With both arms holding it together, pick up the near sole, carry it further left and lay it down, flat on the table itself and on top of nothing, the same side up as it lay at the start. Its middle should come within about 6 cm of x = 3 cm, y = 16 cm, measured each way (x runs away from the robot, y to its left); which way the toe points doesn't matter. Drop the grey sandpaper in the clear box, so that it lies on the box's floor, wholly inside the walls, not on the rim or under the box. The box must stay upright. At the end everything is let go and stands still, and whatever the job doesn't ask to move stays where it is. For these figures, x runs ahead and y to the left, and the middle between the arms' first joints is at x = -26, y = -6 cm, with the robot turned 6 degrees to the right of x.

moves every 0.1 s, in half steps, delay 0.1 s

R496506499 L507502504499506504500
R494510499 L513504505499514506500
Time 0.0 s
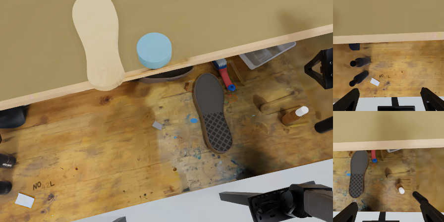C570 R582600313489588547597500523092 L411603272491589544598499522092

R489520495498502500500 L528508511497528514500
R483524496500502500500 L541514517497542520500
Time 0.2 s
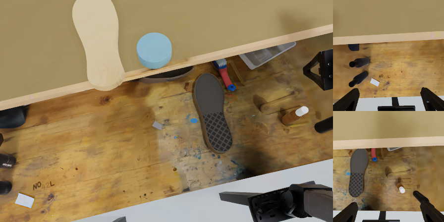C570 R582602312489589544597500523092 L413603273492590544599500517092

R473530493500502500500 L560518523497562530500
R471532491 L570518526497574538500
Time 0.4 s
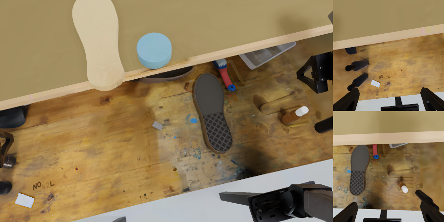C570 R579606312488591541597502525092 L418606275494590542600505503092

R466538487504506501500 L582514525499586545500
R462544486504508501500 L587514522500592549500
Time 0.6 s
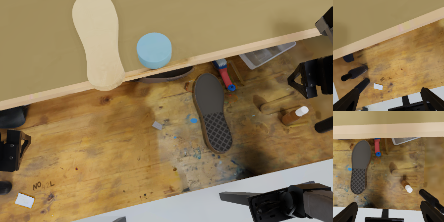C570 R575612309488592538597503526092 L428609278496591541595516474092

R456552487502510500500 L589516516501594552500
R452560488502512500500 L590518512503594552500
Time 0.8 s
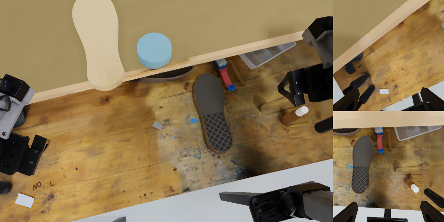C570 R571619307488593534596503526092 L437611279497591541583525450092

R450564487502512500500 L593520507504594550500
R452562488501514502500 L596520503506594551500
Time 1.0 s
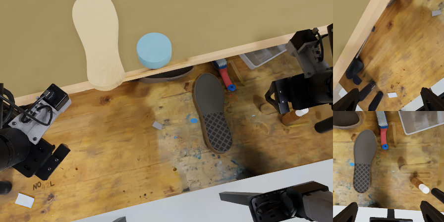C570 R566626304488594531596503526092 L446614279497591541563533430092

R451560490501516502500 L601522499506594551500
R451560492501516502500 L606528496504594550500
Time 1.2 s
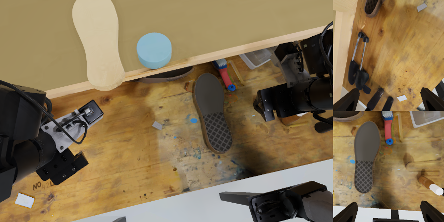C570 R562632302489595528597504525092 L455616278498590543539540417092

R449564491501516502500 L611536493504594550500
R449568491499516504500 L614546489501592552500
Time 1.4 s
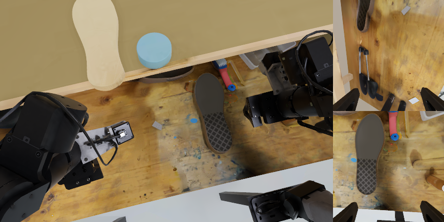C570 R558638300489596526597505524092 L466618277499590543512543410092

R448574493495514503500 L619552485501592552500
R445578497493514502500 L622552483504590550500
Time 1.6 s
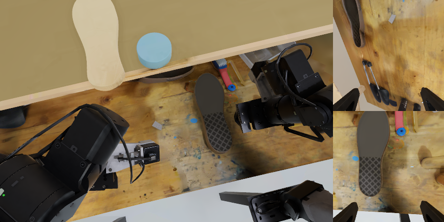C570 R555642298489596524597506523092 L474622275499591542490542410092

R447578497493514502500 L624556482505588547500
R449574498495514503500 L624560482505584545500
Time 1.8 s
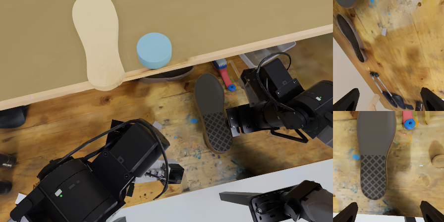C570 R550651296490598519598506521092 L488628272499591542458538418092

R457564499495512503500 L625564486506580543500
R460558502495512503500 L630566489506576541500
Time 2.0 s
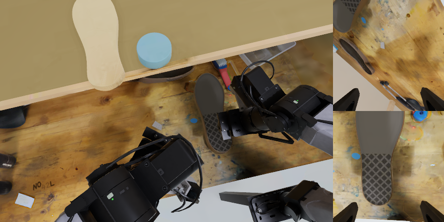C570 R547655296490598517598506520092 L495633270498591542443533425092

R467548502497510503500 L634562501508572535500
R469544499497508503500 L638556508509568529500
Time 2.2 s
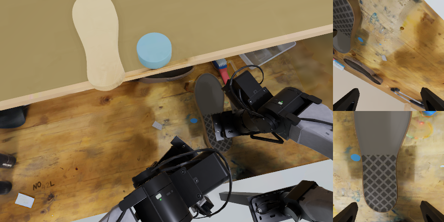C570 R545660296491598516598507518092 L506640269497591541426526438092

R476532498497506503500 L633560521508564527500
R480526499497506503500 L630566531508560525500
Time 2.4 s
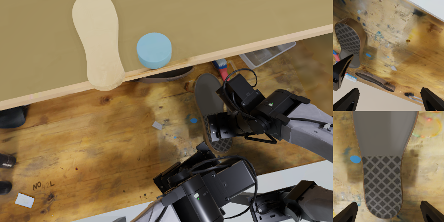C570 R543662296490598515598507517092 L517646269498591542415521451092

R486516499 L619570542506554524500
R491510496 L610572546507550522500
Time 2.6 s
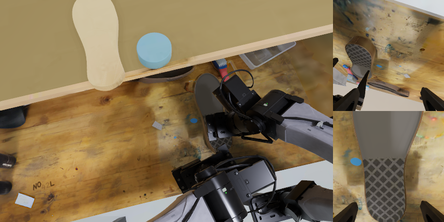C570 R542663297490598516599508515092 L529654273499590543407516466092

R496508493 L592562546506542518500
R496508491 L576554542506536516500
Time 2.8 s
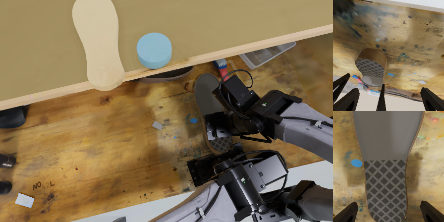C570 R542663297490598516599508515092 L537660277501590543404513475092

R498508491 L551536534505526514500
R498506491 L534526527503520511500
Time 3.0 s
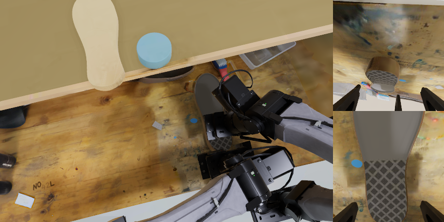C570 R542664296490598516599508515092 L542663279502590544402512481092

R498506493 L514514518503512511500
R500504494 L505508512502508509500
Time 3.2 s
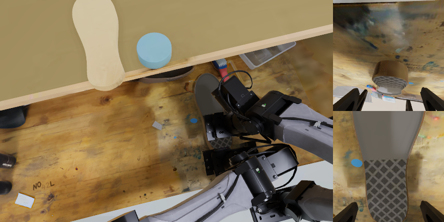C570 R542664296490598516599508515092 L544664280503590544402511484092

R499504496 L498506508502504509500
L495506505502502509500
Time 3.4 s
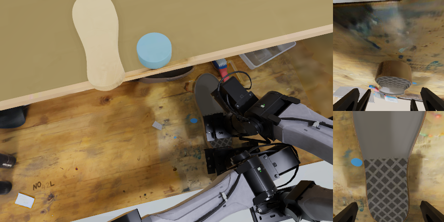C570 R542664296490598515599508514092 L544663280503590544402511485092

L495508505502502507500
L495508505502502509500
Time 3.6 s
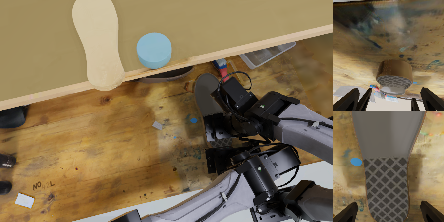C570 R542664296490598515599508514092 L544663280503589545402511485092

L493508502500502506500
L493506502
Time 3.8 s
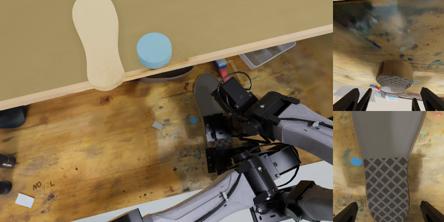C570 R542664296490598515599508514092 L545664281503589545402510486092

L492502500
L492502498
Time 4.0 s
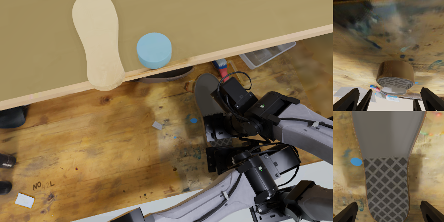C570 R542664296490598515599508514092 L545664281503589546401510486092

L492502498
L492502498
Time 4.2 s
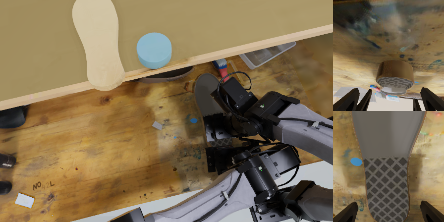C570 R542664296490598515599508514092 L544664281502589545401509486092

L494502499
L496502499
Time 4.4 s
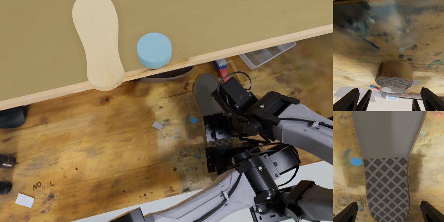C570 R542664296490598515599508514092 L544664281502589545401509486092

L496502499
hold
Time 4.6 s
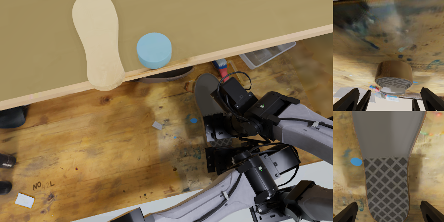C570 R542664296490598515599508514092 L544664281502589545401509486092

hold
R498502501 L498504501
R495504503500498500500 L498506501
R493512502 L495512503
R493516504 L495520503500502502500
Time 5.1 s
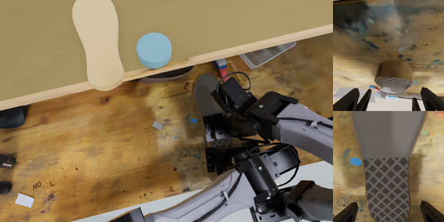C570 R541666296490598514599508515092 L543665281501589545401508486092

R495524505 L495530503
R497530503 L500536506
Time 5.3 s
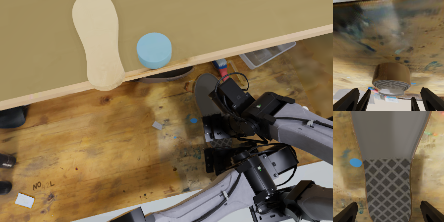C570 R541667296490599514599508515092 L542666280499590544401506487092

R497530512 L504536516
R497528520 L507536522501500494500
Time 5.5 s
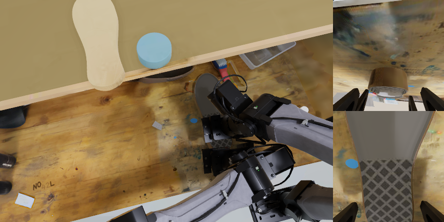C570 R541670295491599513599507515092 L541669280499590544401505487092

R494520533 L508532535501500494500
R494516540 L507530539501500494500
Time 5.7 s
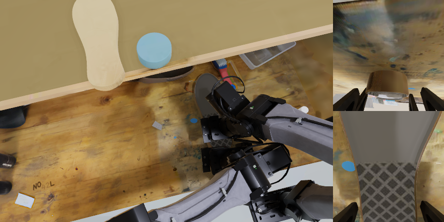C570 R540672296491599513599507515092 L541670282499590544401506487092

R496508540 L508522535501500494500
R492496539505496503500 L513512530502502492500
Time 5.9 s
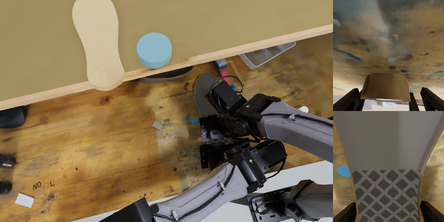C570 R541675298492599512599507514092 L540673285498590544401505486092

R489486534507496504500 L518504519502502492500
R493486529505496503500 L519502513502502492500
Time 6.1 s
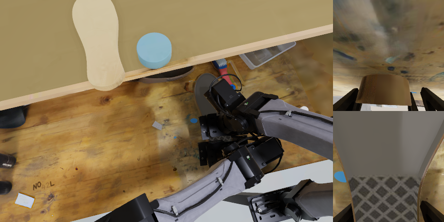C570 R540675299491599513599507515092 L540673286498590544401505486092

R496488524 L518502509502502492500
R497488522 L518500509502502492500
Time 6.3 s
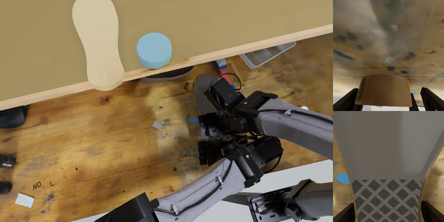C570 R540675300491599513599507516092 L540673286498590544401504487092

R497488520 L518500509502500492500
R497488520 L518500509502500492500
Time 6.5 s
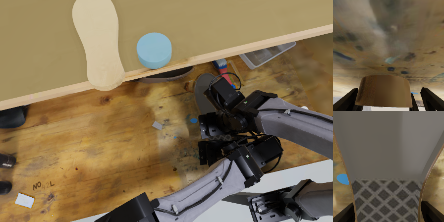C570 R540675300491599513598507516092 L540673286498590544401504487092

R498490516 L516500508502500492500
R500494508 L515496506500500494500
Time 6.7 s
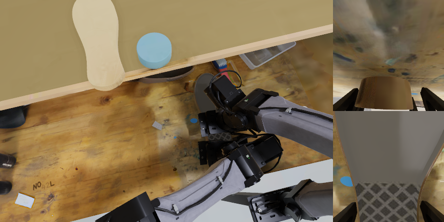C570 R539674302490598514598508516092 L540674287498589545401505487092

L511494505
L508496502
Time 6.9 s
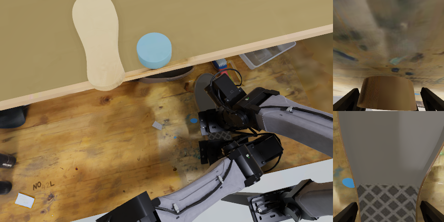C570 R539673302490598515598508517092 L542673288500589546401507486092

L501502496
L499504496
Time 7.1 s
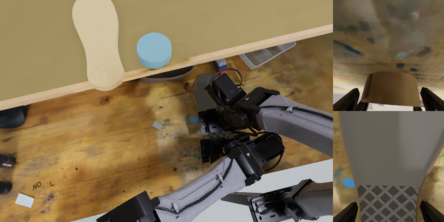C570 R539673302489598515598508517092 L542673288500589546401507486092

L499504496
L499504496
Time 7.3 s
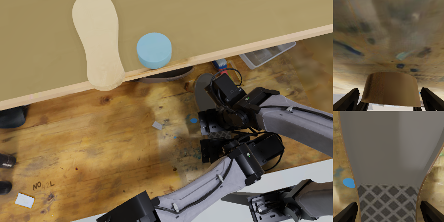C570 R539673302489598515598508517092 L542673288501589545401507487092

L499504498
hold
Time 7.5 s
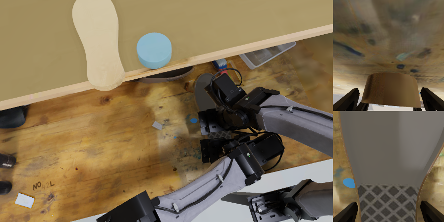C570 R539673302489598515598508517092 L542673288501589545401507487092

hold
hold
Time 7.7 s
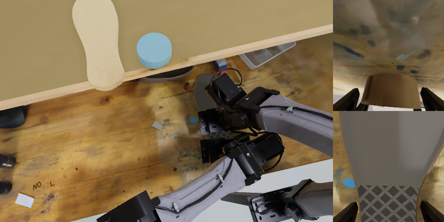C570 R539673302489598515598508517092 L542673288501589545401507487092

hold
R500500498500502500492 L500500500502500500492
R500500498500502500492 L500500500500500500492
R500500498500502500484 L500500498500500500484
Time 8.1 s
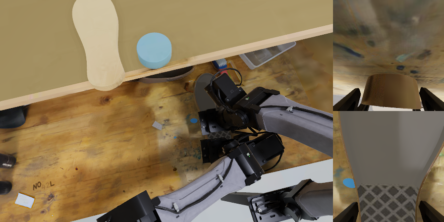C570 R540673302490598515598508516085 L542673288501589545401507487085

R499500498500500500484 L499500498500500500484
R499500498500500500484 L500500498500500500484
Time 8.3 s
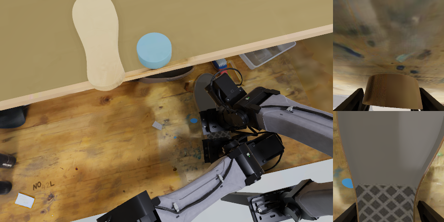C570 R540673302490598515598508516084 L542673288500589545401507486074

R499500498500500500492 L500500498500500498484
R499500498500500500492 L500500498500500498492
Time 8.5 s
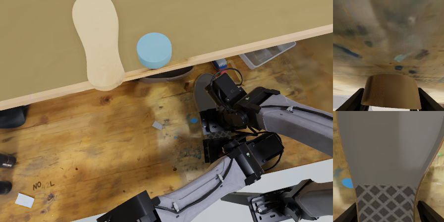C570 R540673302490598515598508516083 L542673288500589545401507486074

R500500500500500500492 L500500498500500498492
R500490500 L500488498500500498492
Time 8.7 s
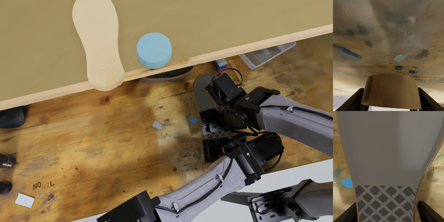C570 R540673302490598515598508516083 L542673288500589545401507486074

R500478500 L502478499
R498462500 L502460499
R498444501 L502444500
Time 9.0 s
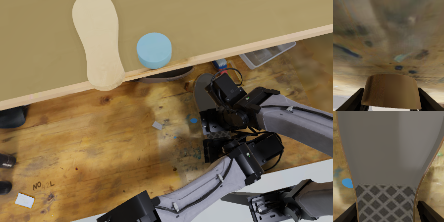C570 R540673302490598514598507516083 L542673288500589545401507486074

R492434498 L499432498
R484428496 L491428494
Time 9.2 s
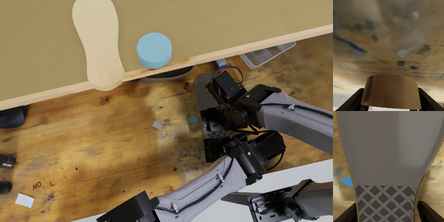C570 R540670303492599513598506517083 L542670288501590544401508485074

R467438485505498505490 L475440485502498500490
R452448478505496505490 L460450478
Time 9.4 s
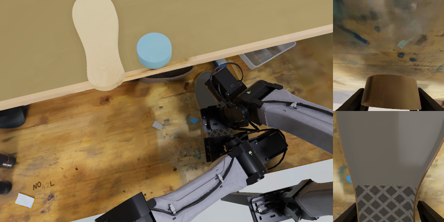C570 R538668302492599512598506518083 L541667287500590544401508485074

R430458468507494506490 L440462468502492500490
R415466462507492506490 L426468465502490500490
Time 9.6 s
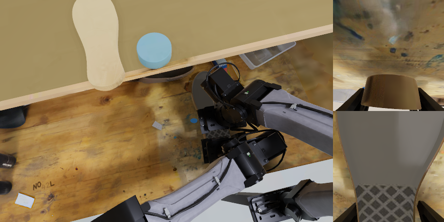C570 R534666300490599512598507519083 L537666285499590544402507484074

R405472458505488503490 L417474461502486499490
R402480455502486500490 L414482458503484497490
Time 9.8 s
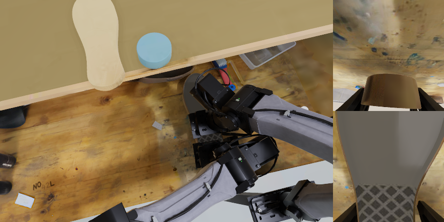C570 R527665296488598513597509522083 L530665282496590543402505481074

R398484454502486500490 L412484457503484495490
R396482453504486501490 L411484459505484495490
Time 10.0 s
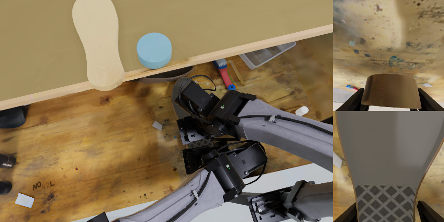C570 R517665291488599511596508527083 L520665277494590542403506475074

R398480456504486501490 L411482461507484496490
R398480456504486501490 L411480461507484496490
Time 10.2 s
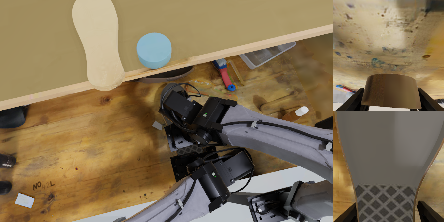C570 R508665287488599511595508531083 L513665273493590542404506471074

R398480456504486501490 L411480461507484496490
R398480456506486501490 L411480461507482496490
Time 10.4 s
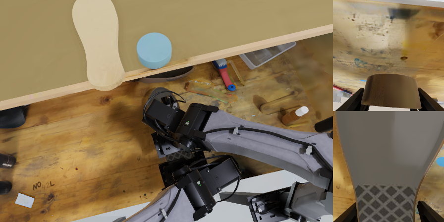C570 R500665283488599510593508535083 L505665269491590542406506467074

R397482458506486501490 L410480463507482498490
R397482458506486501490 L410482463507482498490
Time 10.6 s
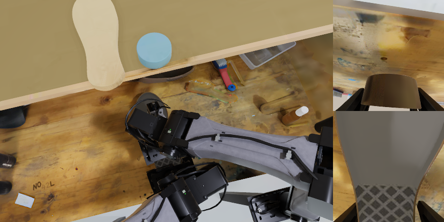C570 R494665280487599509592508539083 L499665266489590542407506464074

R397482460506486501490 L408482464507484498490
R395484457506488501490 L406482464507484498490
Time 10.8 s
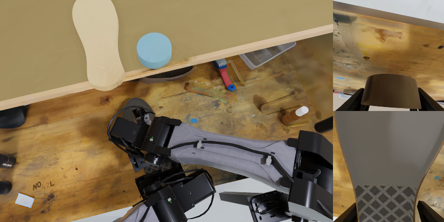C570 R484665275487599508589508544083 L490665262487590541409506459074

R395488457505488503490 L406486464507484498490
R395494457505488503490 L406490462507484498490
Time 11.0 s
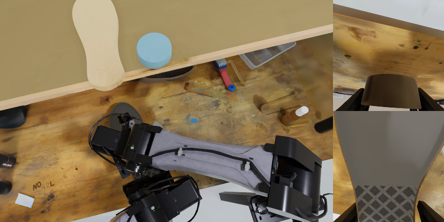C570 R478665273488599508588507547083 L484665259486590541410506456074

R401496461507488504490 L412494465506486500490
R408498464507488504490 L417496469506486500490
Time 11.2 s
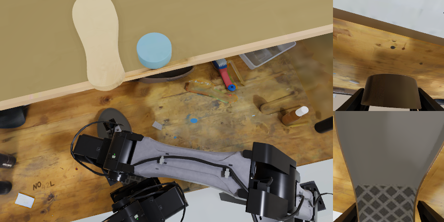C570 R468666268487599507586507551083 L475666255484590541413506452074

R421500470507490504490 L430496476506488500490
R430502474505492503490 L439496479505490497490
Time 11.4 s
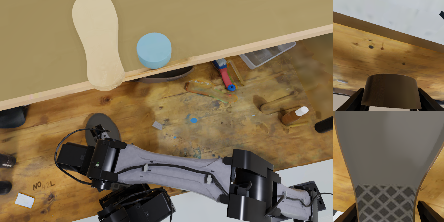C570 R462667265487599507584507554083 L469667253483590540414506449074

R443502482505494503490 L452498484505492497490
R451504483505494503490 L460498488504494499490
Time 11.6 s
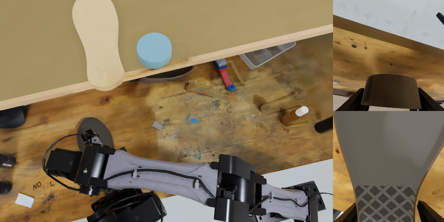C570 R458667264487599506583507555083 L466667251482590540415507448074

R466504489505496505490 L473498491504494499490
R473506493505498505490 L479500495504496499490
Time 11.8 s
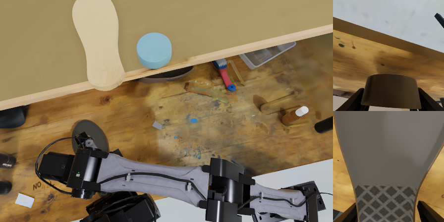C570 R456668263487599506583507556083 L464668250482590540416507447074

R480504497505498505490 L486496499504498499490
R482502498507498506490 L488496499
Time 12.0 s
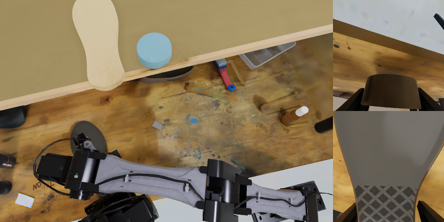C570 R455669262487599506583507556083 L463669250482590540416506447074

R485498500507498504490 L491492502505498497490
R485498500505500503490 L491490502505498497490
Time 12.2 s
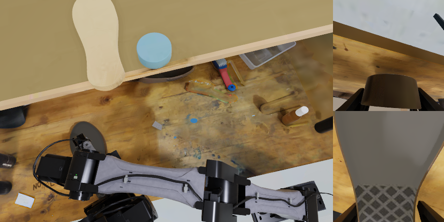C570 R455669262487599506583507556083 L463669250482590540416506447074

R485496500505498503490 L493490502505498497490
R487496501505500503490 L493490502505498497490
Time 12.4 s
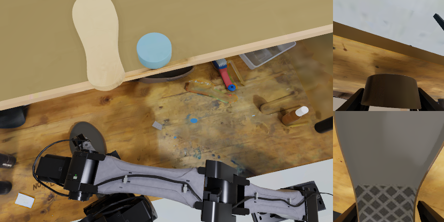C570 R455669262487599506583507556083 L463669250482590540416506447074

R489496501505500505490 L497490503504498499490
R491498502505498505490 L497490503
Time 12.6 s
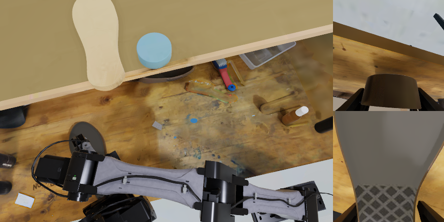C570 R455669262487599507583507556083 L463669250482590540415507447074

R491498504503498505490 L499492504
R491498504 L499492504
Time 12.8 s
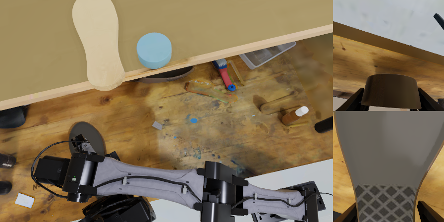C570 R454669262486599507583507556083 L462669249482590540416506447074

R493498504 L501492504
R495498505 L500492506
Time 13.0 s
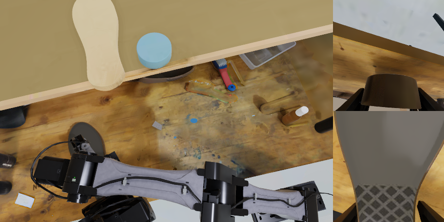C570 R454669261486599507583508556083 L462669249481590540416506447074

R497500505 L502492507
R499500506 L504494507505498497490
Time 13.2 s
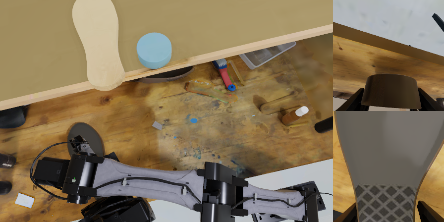C570 R454668261485599507582508556083 L462668249481590539416506446074

R500500506 L506494508505500497490
R500500506 L506494508505500497490
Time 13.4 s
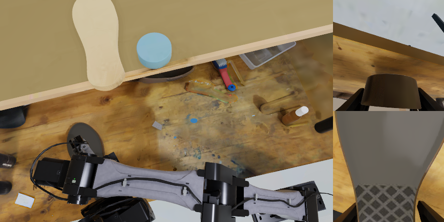C570 R454668261485599508582508556083 L462668249481590539416506446074

R501500504 L506494508505500497490
L504494507
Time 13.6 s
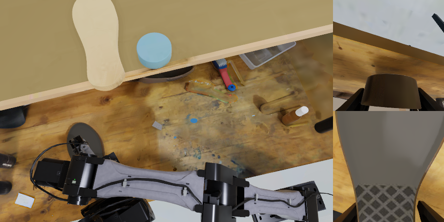C570 R454668261485599508582508556083 L462668249481590539416506446074

L504494507
L503494505
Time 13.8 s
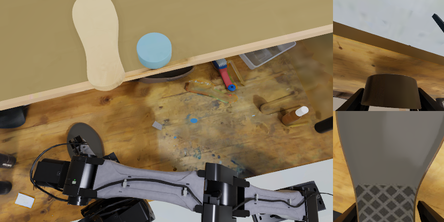C570 R454668261485598509582508556083 L462668249481590540416506446074

L503496505
L503496505
R499508506 L500504508
R496516509 L499514512
R495522511 L499522514
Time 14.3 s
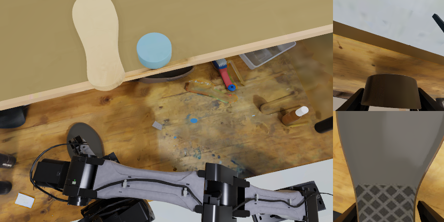C570 R453668262484598510582508557083 L461668250481590540416506446074

R497530512 L500528515
R500534508 L503532511
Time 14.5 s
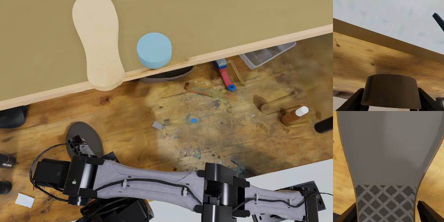C570 R453669263484598511582507557083 L461669250481589540416507446074

R501536504495500497490 L504532507
R503532503493500496490 L506530508
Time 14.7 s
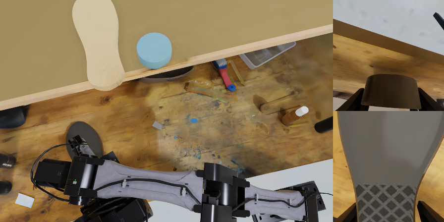C570 R453670263483598511582507557083 L460670250481589541416507446074

R503528503493500496490 L507526506
R501526502493500496490 L505524505
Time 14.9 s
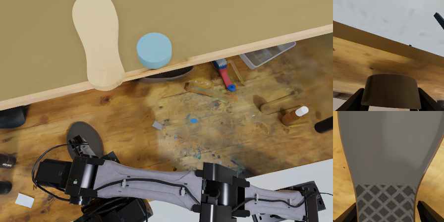C570 R453671263484598512582506557083 L461671251481589541416507446074

R502524500492500498490 L503522503
R502524500492500498490 L503520503
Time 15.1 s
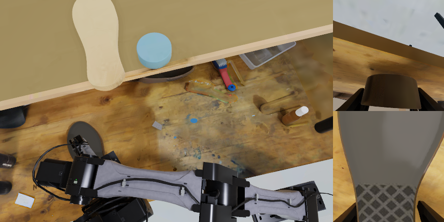C570 R453671263484598512582506557083 L461671251481589541416508446074

R502522499492500498490 L503520503
R502518499492500498514 L503516503500502500518
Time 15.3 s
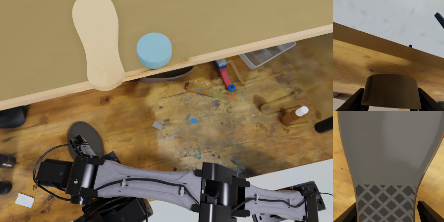C570 R453672263484598512582506557083 L461672251481589541416507446074

R502516499492500498510 L504514501500502500518
R503512497492500498508 L501514496498502501513
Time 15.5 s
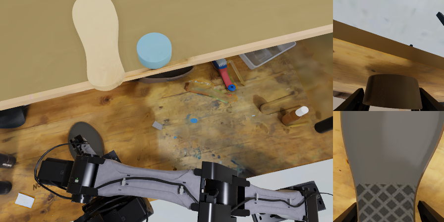C570 R451672265481598511581509557091 L462671254483588545417512446090

R511512488494502492500 L492518483490502506500
R514512485494500490500 L490518481488502505500
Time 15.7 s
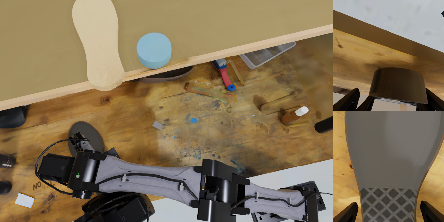C570 R451673265481598511581509557091 L462672254483587545417512446091

R514512487496502491500 L490516483488502505500
R513510489496502493500 L490512483489502503500
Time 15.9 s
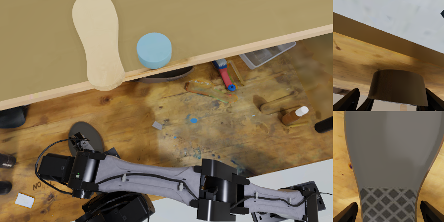C570 R451673265482598510581509557091 L462672254483588545417511446091

R510506492497502495500 L492510482491502504500
R509500496 L494508484491502502500
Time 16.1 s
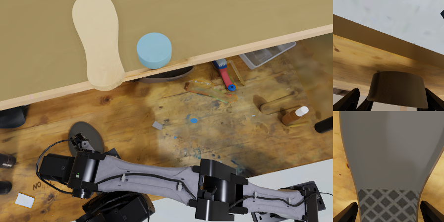C570 R452674264483598509581509557091 L462673253483588544417511446091

R509500498 L495506488493500502500
R509498498 L494504490493500502500
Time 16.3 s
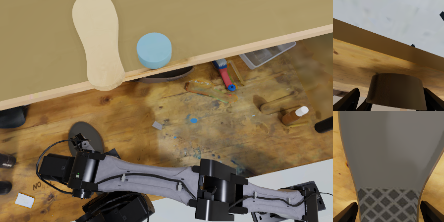C570 R452674264483598508582509557091 L462673253483588544417511446091

R506498500 L494502492
R504498501 L493502494
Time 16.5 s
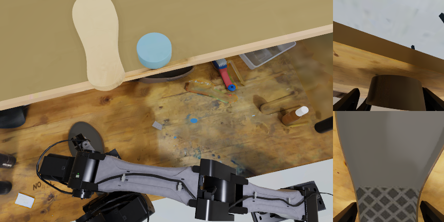C570 R452674264484598508582509557091 L462674252483589543417510446091

L493500494
L495500497
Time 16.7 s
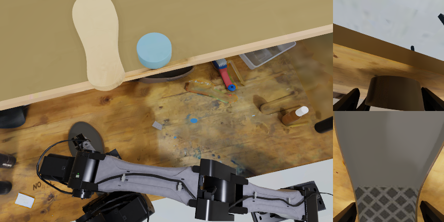C570 R453674264484598508582509556091 L462674252483589542417510446091

L496498499
hold
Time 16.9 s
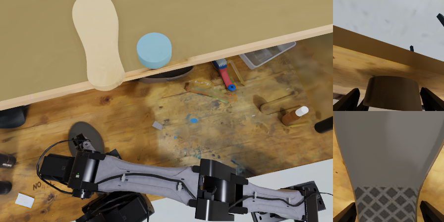C570 R453674264484598508582509556091 L462674252482589541416509446091

hold
hold
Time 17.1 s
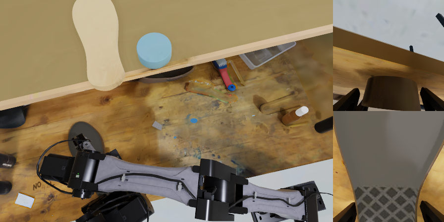C570 R453674264484598508582509556091 L461674251482589541416508446091

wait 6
R502492499 L504492499
R503486495 L505486497
R507470489 L511470490
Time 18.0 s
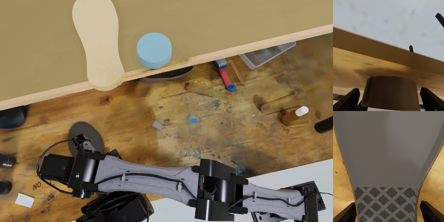C570 R453674264485599508582508556091 L461673251481589540416506446091

R509452482 L516454485
R510432476 L522440479
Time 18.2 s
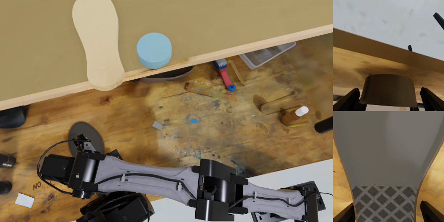C570 R454674263486599508582507556091 L462671250481590540415506447091

R509414473 L518434476505496497500
R507396487506498510500 L505436472502494499500
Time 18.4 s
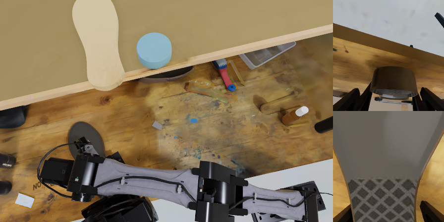C570 R456674261489599507582505557091 L465667249483590541415508448091

R508384502509494515500 L492440473502494500500
R522384536514486520500 L475446475504492501500
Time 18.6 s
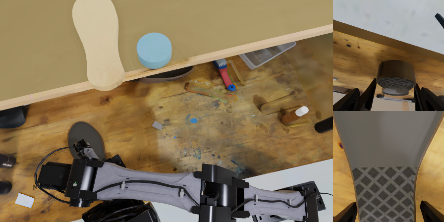C570 R457667260488599508581505558091 L465662246483590541415508448091

R536394563519480521500 L465452477504494501500
R546414590525470525500 L457458481504494501500
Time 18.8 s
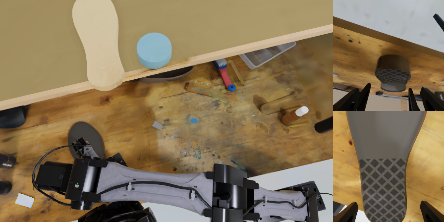C570 R465662261489599509578503562091 L463659245483590541416508447091

R533422622529466534500 L456458485
R538440635531464539500 L466466489
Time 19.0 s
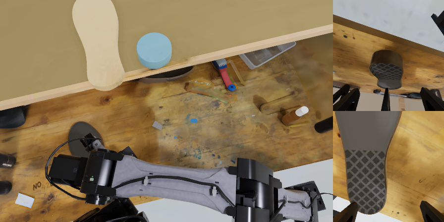C570 R470660267487598511575502566091 L461657243483590540416508447091

R538450635533460541500 L475472494
R544464627534458544500 L484480498
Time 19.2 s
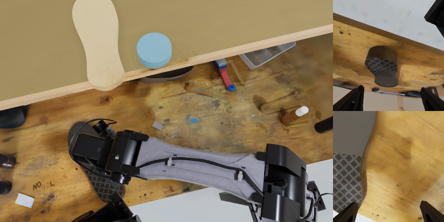C570 R481660279482597515569502572091 L458655242482590540416507447091

R542474622536456544500 L491484502
R540482611534458544500 L497486503505498497500
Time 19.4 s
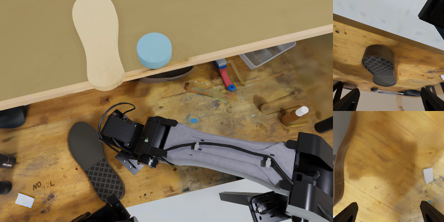C570 R490663288477595519564500577091 L458655242481590540416506447091

R530486602531460543500 L500486506507498498500
R507478580527464542500 L500486506507498496500
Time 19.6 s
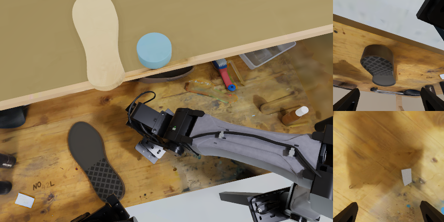C570 R496665293474594521560499580091 L457655242481590540416506447091

R488470563523468539500 L500486506507498496500
R465456543520474534500 L500488506505498497500
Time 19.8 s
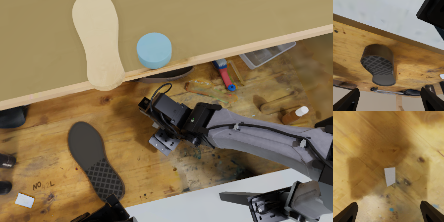C570 R501668297470593522556499583091 L458654242482590540416507447091

R456450528519480532500 L501492504
R455448522515486529500 L499496504
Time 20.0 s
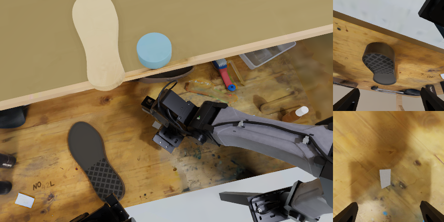C570 R500668299466591522553499585091 L458653242482589541416508446091

R463452517512490526500
R465454516511492523500
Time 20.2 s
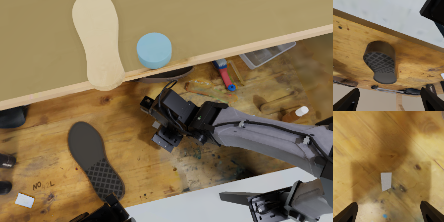C570 R499668299465591523551499586091 L458653243482589542416508446091

R467454516511494523500
R471458515510496519500
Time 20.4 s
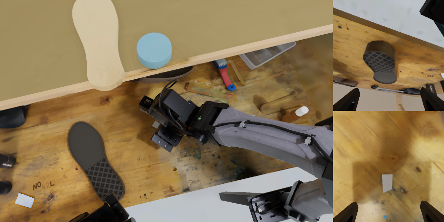C570 R497665299461589523550499587091 L458653243482589542416508446091

R480472514507498514500
R487488509502498507500
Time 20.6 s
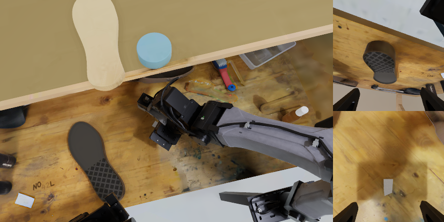C570 R496662300457587525549500587091 L458653243482589542416508446091

R495498505
hold
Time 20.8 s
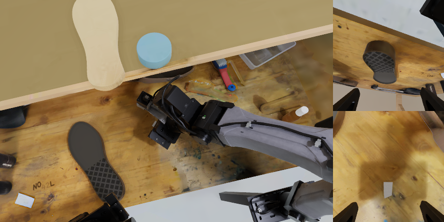C570 R495662301455586525549500587091 L458653243482589542416508446091

hold
hold
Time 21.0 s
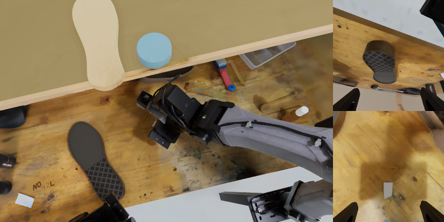C570 R495662301455586525549500587091 L457653243482589542416508446091

hold
R498510501500500500492
R496520501500500500492
R494540500500500500484
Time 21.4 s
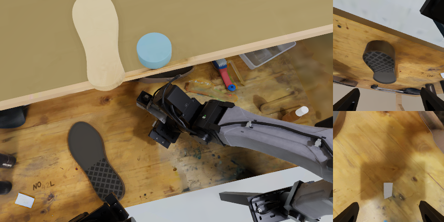C570 R494661301454585526549500587082 L457653243482589542416508446091

R494562499499498498484
R499578496497498495484
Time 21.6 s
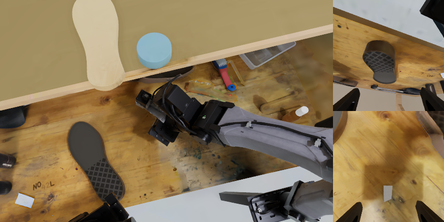C570 R493662302452584527549500587071 L457653243482589542416508446091

R501584494496498493484
R501570494497498495484
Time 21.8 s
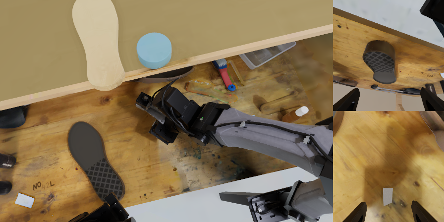C570 R494668302454585526548500588057 L457653243482589542416508446091

R499556496497498497484
R501546494497498497488
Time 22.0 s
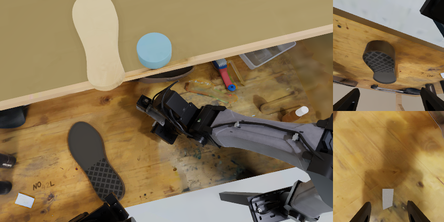C570 R493670302453584526548500588048 L457653243482589542416508446091

R503544495497498495494
R506542493498500493500
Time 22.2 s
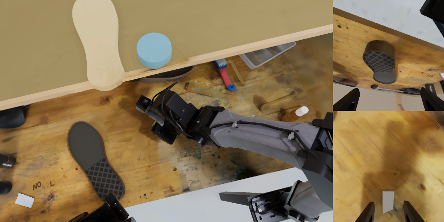C570 R492671302452584526548500588042 L457653243482589542416508446091

R508540492496500493500
R511538490496500493500
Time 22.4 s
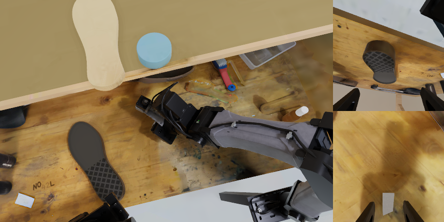C570 R492671302452583526548500588042 L457653243482589542416508446091

R511538490496500493500
R511538490496500491500
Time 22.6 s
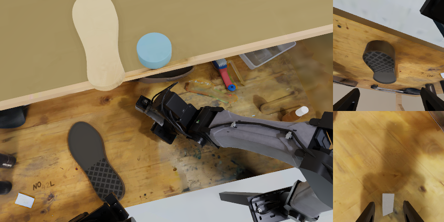C570 R492671302452583526548500588042 L457653243482589542416508446091

R511536490496500491500
R511532490496500493500
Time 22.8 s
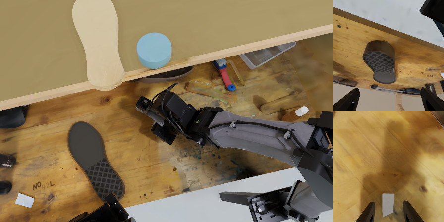C570 R493674302453585525548500588042 L457653243482589542416508446091

R510520494497500495500
R502506499
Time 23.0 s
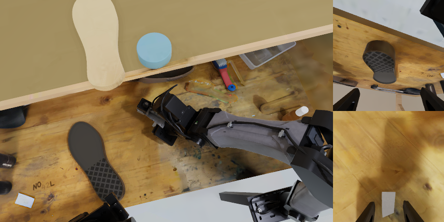C570 R494675301455586524548500588042 L457653243482589542416508446091

hold
hold
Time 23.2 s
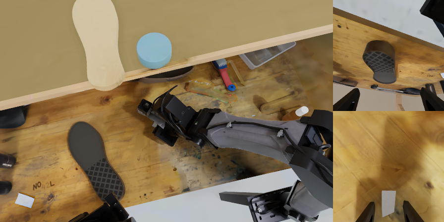C570 R494675301455586524548500588041 L457653243482589542416508446091

R500500502500500500495
R500500502500500500495
R500500502500500500491
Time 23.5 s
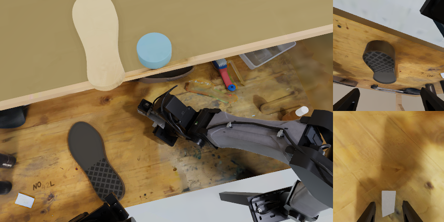C570 R494675301454586524548500588036 L457653243482589542416508446091

R500500500500500500491
R500500500500500500491
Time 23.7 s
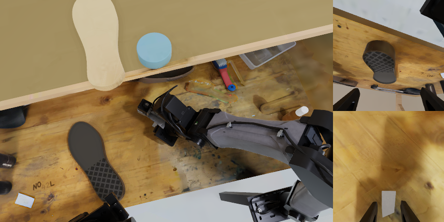C570 R494675301454586524548500588030 L457653243482589542416508446091

R500500500500500500491
R500500500500500500491
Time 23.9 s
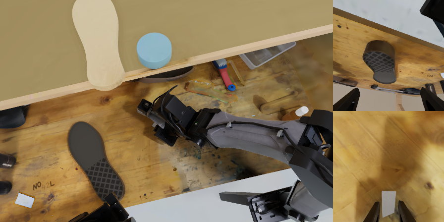C570 R494675301454586524548500588023 L457653243482589542416508446091

R500500500500500500491
R500500500500500498491
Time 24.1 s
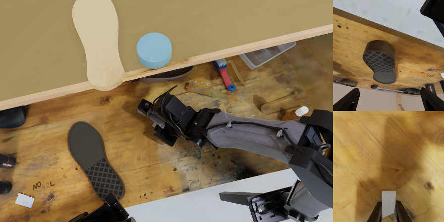C570 R494675301454586524548500588018 L457653243482589542416508446091

R500500500500500498492
R500500500500500500492
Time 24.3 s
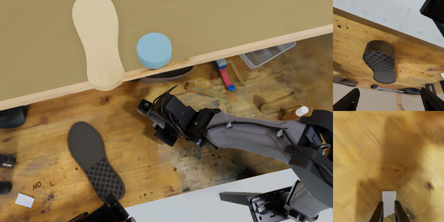C570 R494675301454585524548500588017 L457653243482589542416508446091

R502500500500500500495
R500500500500500500495
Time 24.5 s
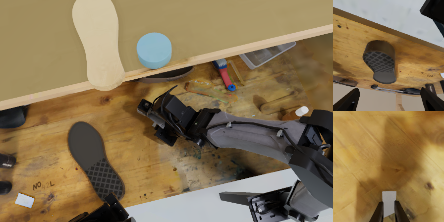C570 R494675301454585524548500588017 L457653243482589542416508446091

R500500500500500500506
hold
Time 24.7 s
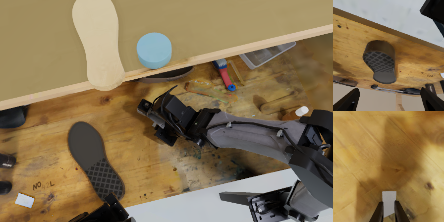C570 R494675301454585524548500588017 L457653243482589542416508446091

hold
hold
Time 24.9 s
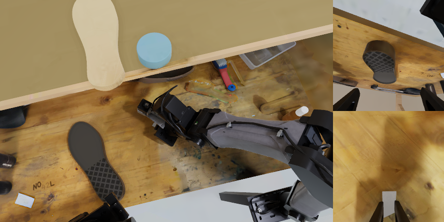C570 R494675301454586524548500588017 L457653243482589542416508446091

R500494500
R500488500
R500476500
R500462500
R508442502502504500500
R516424502505508503500
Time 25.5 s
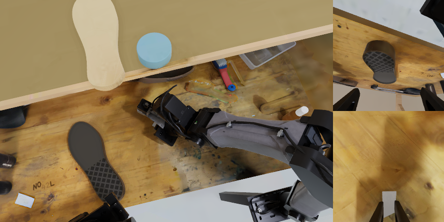C570 R494675301455586524548501588017 L457653243482589542416508446091

R538410505513518507500
R556400514522530512500
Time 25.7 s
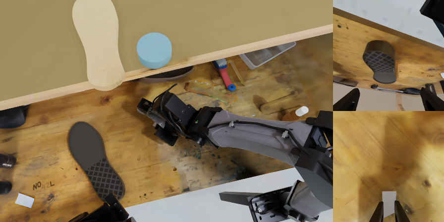C570 R495668301454584528550499587017 L457653243482589542416508446091

R593412523528546513500
R616430531531556516500
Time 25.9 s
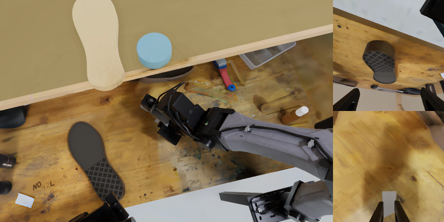C570 R500664301454582534554496584017 L457653243482589542416508446091

R627444553538564520500
R629444576545570526500
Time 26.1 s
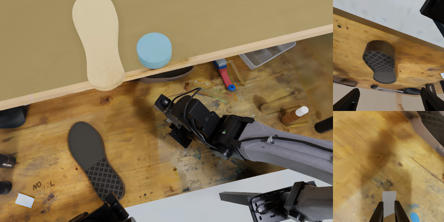C570 R513662303460578548567490573017 L457653243482589542416508446091

R627448592550572531500
R626450600553572534500
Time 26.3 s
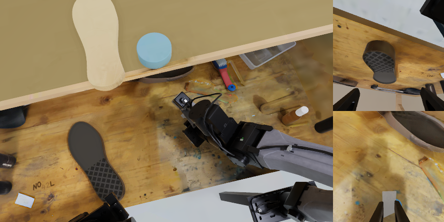C570 R524663308467572560578485560017 L457653243482589542416508446091

R626452606555570534500
R623448609557568535500
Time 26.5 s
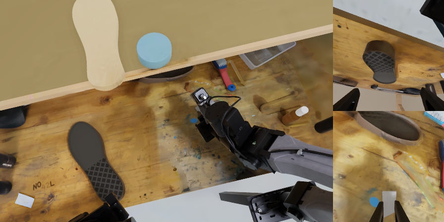C570 R535664314475565572588483545017 L457653243482589542416508446091

R624442614559566535500
R623442611559562535500
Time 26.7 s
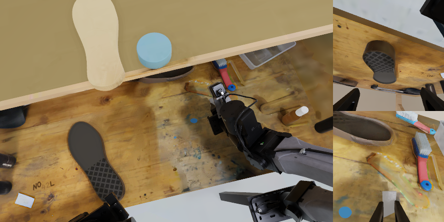C570 R543663320482558580593484533017 L457653243482589542416508446091

R626444606556558531500
R627438600557554529500
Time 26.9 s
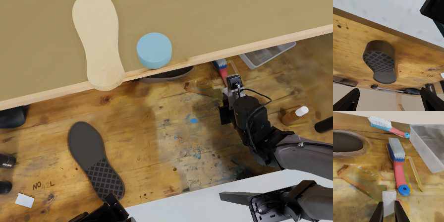C570 R556664330496548588598487512017 L457653243482589542416508446091

R614428588555548526500
R603428575552542523500
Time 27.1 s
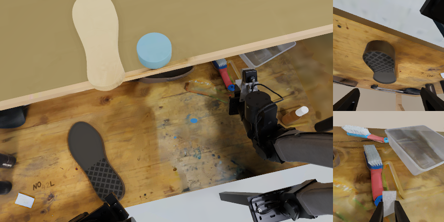C570 R566663337505540592600490499017 L457653243482589542416508446091

R573430553543530517500
R555436543535522515500
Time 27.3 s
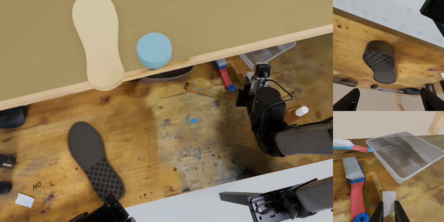C570 R571661340511534593599493491017 L457653243482589542416508446091

R530440530530514512500
R515450522524510510500
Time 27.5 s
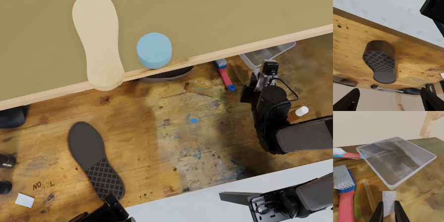C570 R573659341513530594599495488017 L457653243482589542416508446091

R507460514519506507500
R507464512515506506500
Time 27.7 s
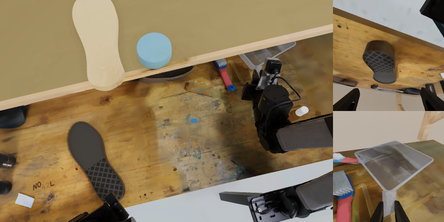C570 R573659342513529595599495488017 L457653243482589542416508446091

R508466510515506506500
R508468510513506505500
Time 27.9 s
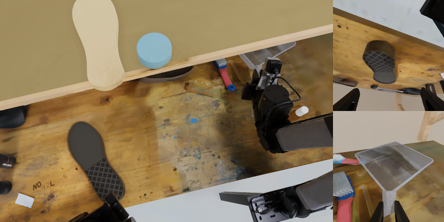C570 R573658342513528595599496488017 L457653243482589542416508446091

R508472508511506505500
R507478506509504504500
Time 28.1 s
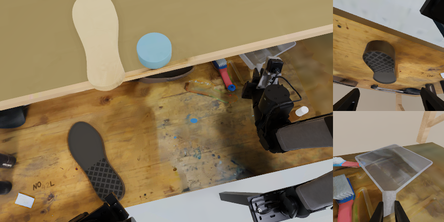C570 R574656343514526596599497487017 L457653243482589542416508446091

R505486503505504503500
R502490500
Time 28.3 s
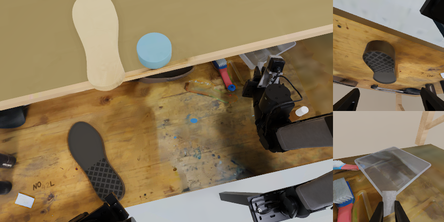C570 R574655343514524596599498486017 L457653243482589542416508446091

R500494500
R498494500
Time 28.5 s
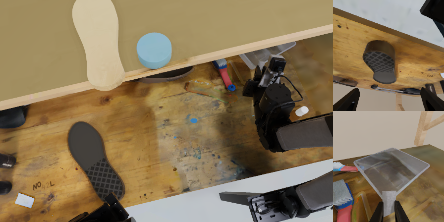C570 R575655343515524596599498485017 L457653243482589542416508446091

R498496500
R498496500
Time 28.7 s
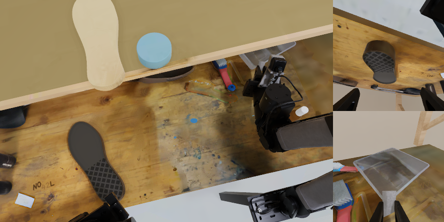C570 R575655343515524596599499485017 L457653243482589542416508446091

R498496500
R498496500
hold
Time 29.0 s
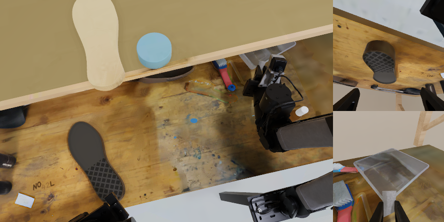C570 R575654343515523596599499485017 L457653243482589542416508446091

hold
R498506500
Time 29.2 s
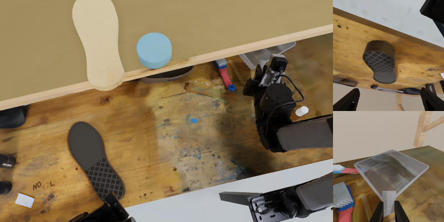C570 R575654343515523596599499485017 L457653243482589542416508446091

R498506500
R498506508
R499508514498498500500
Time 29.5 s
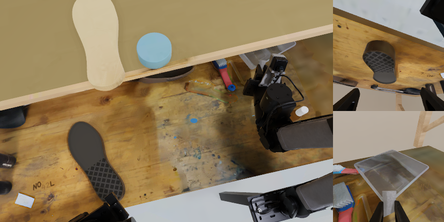C570 R575653344515523596599499485017 L457653243482589542416508446091

R498510532500498498500
R501518546
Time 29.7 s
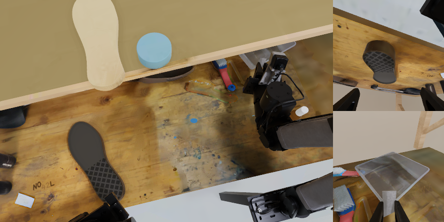C570 R574651346515520597599500484017 L457653243482589542416508446091

R502526556497496495500
R503526561497494495500
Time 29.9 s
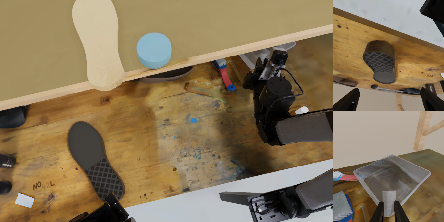C570 R575652350517520597598501482017 L457653243482589542416508446091

R503526561495492495500
R501526560493492494500
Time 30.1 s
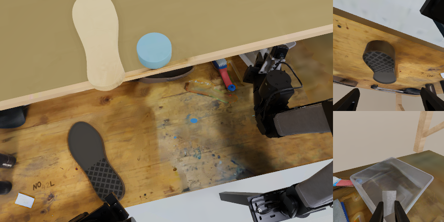C570 R576650357518517597598502482017 L457653243482589542416508446091

R500530556491492494500
R500540549487492493500
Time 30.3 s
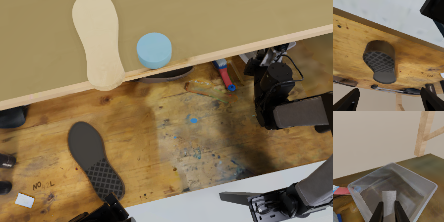C570 R577648362518515597598503482017 L457653243482589542416508446091

R499550535484492492500
R498554524484492492500
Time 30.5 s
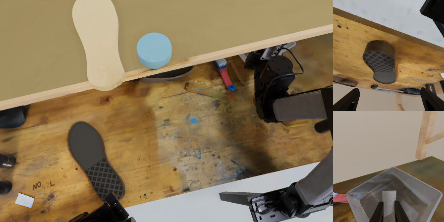C570 R577648365517515597598503482017 L457653243482589542416508446091

R495552511484492492500
R495552505485492492500
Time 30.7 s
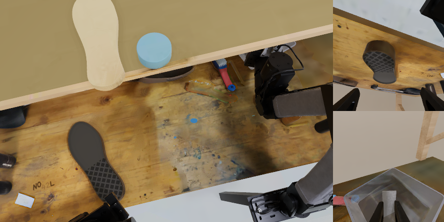C570 R577649366517516597598503482017 L457653243482589542416508446091

R496550501485492492519
R496548501485492492519
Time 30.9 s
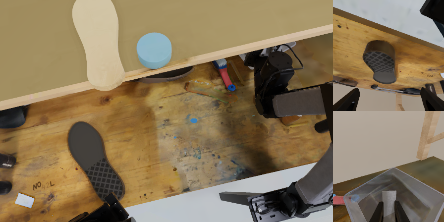C570 R577649366517516597598502483024 L457653243482589542416508446091

R496546501487494493512
R496546501487494493500
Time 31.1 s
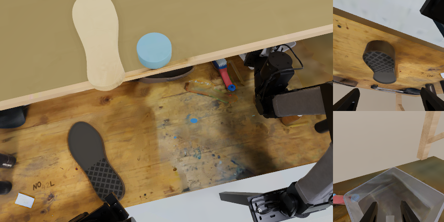C570 R577651366516518597599501484035 L457653243482589542416508446091

R496540499489494495500
R498522500493496496500
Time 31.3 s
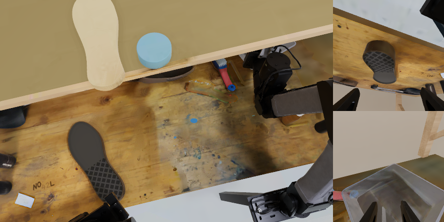C570 R577655366515521597599499485035 L457653243482589542416508446091

R499506489
R497502481
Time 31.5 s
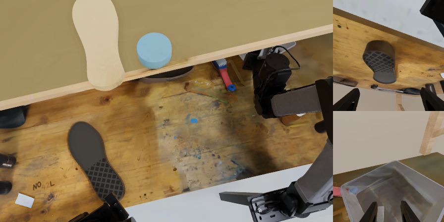C570 R577655366515521597599498486035 L457653243482589542416508446091

R493502455
R490500432
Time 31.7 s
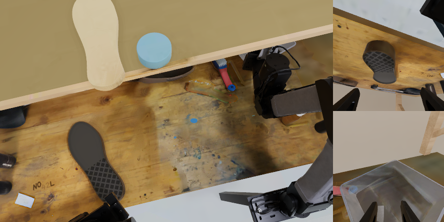C570 R577657365515523596599497486035 L457653243482589542416508446091

R488486417
R480458417514500503500
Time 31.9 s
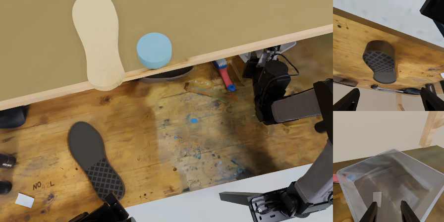C570 R576660358513527595599496487035 L457653243482589542416508446091

R484456416514504503510
R489448421517506506510
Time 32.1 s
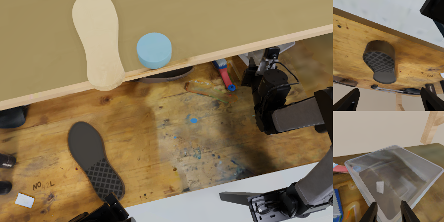C570 R574661351512529595599494490040 L457653243482589542416508446091

R494438435519508507536
R498432444521510507532
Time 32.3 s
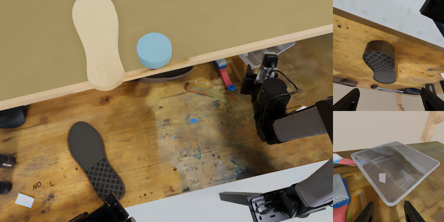C570 R573659344511529595599493490068 L457653243482589542416508446091

R500436459520510509532
R504448468516510508517
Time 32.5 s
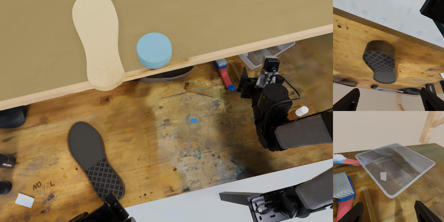C570 R572656342511526596599494490087 L457653243482589542416508446091

R507460479514510510509
R506470485510510509500
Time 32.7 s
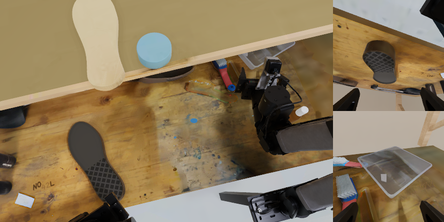C570 R572655341512525596599494489091 L457653243482589542416508446091

R505474487510508509500
R503476486508506508500
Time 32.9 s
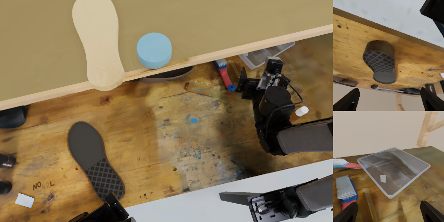C570 R572655341512525596599495489091 L457653243482589542416508446091

R503476486509506506500
R503476486509506506500
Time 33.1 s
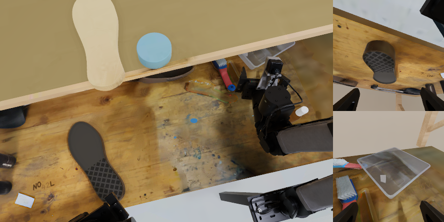C570 R572654341513524596599495488091 L457653243482589542416508446091

R504482491507506506500
R503488495505504505500
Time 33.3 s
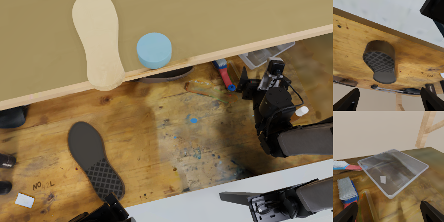C570 R573653340513523596599497487091 L457653243482589542416508446091

R503494497
R500496498
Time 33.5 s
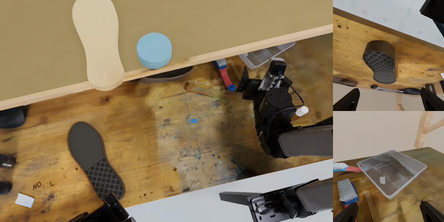C570 R573652340514522596599498486091 L457653243482589542416508446091

R500496500
R498494501
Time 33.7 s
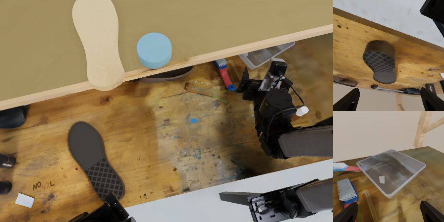C570 R573653339515522596599498485091 L457653243482589542416508446091

R498494501
R498494501
R500496502
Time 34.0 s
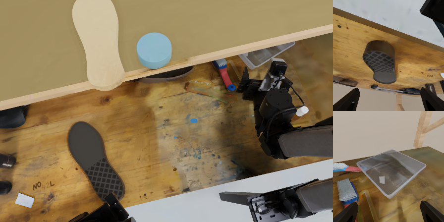C570 R573652339515522596599498485091 L457653243482589542416508446091

hold
hold
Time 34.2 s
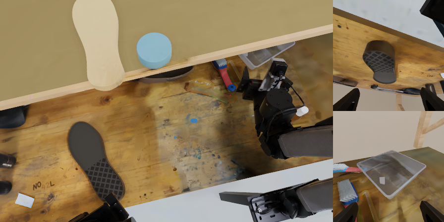C570 R573652340515521597599498485091 L457653243482589542416508446091

hold
hold
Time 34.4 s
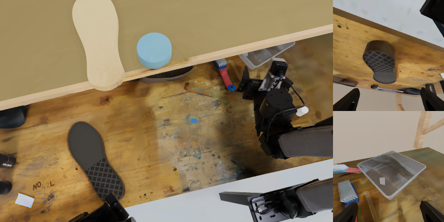C570 R573652340515521597599499485091 L457653243482589542416508446091

hold
hold
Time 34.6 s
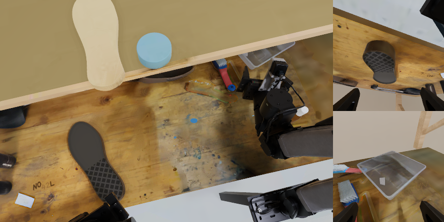C570 R573652340515521597599499485091 L457653243482589542416508446091

hold
hold
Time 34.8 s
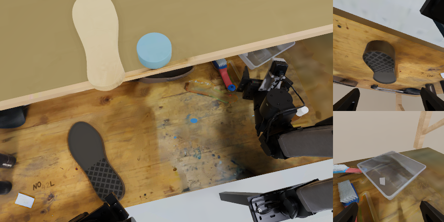C570 R573652340515521597599499485091 L457653243482589542416508446091

hold
hold
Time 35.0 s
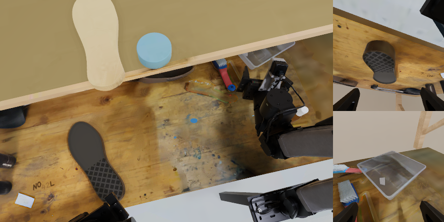C570 R573652340515521597599499485091 L457653243482589542416508446091

hold
hold
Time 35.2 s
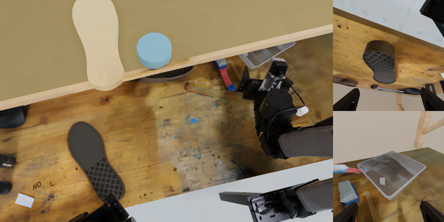C570 R573652340515521597599499485091 L457653243482589542416508446091

hold
hold
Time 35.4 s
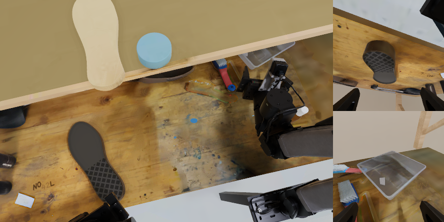C570 R573652340515521597599499485091 L457653243482589542416508446091

hold
hold
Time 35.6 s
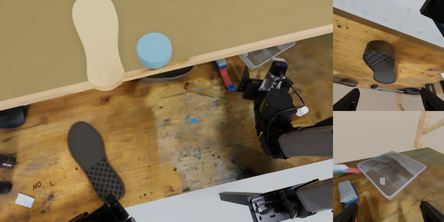C570 R573652340515521597599499485091 L457653243482589542416508446091

done
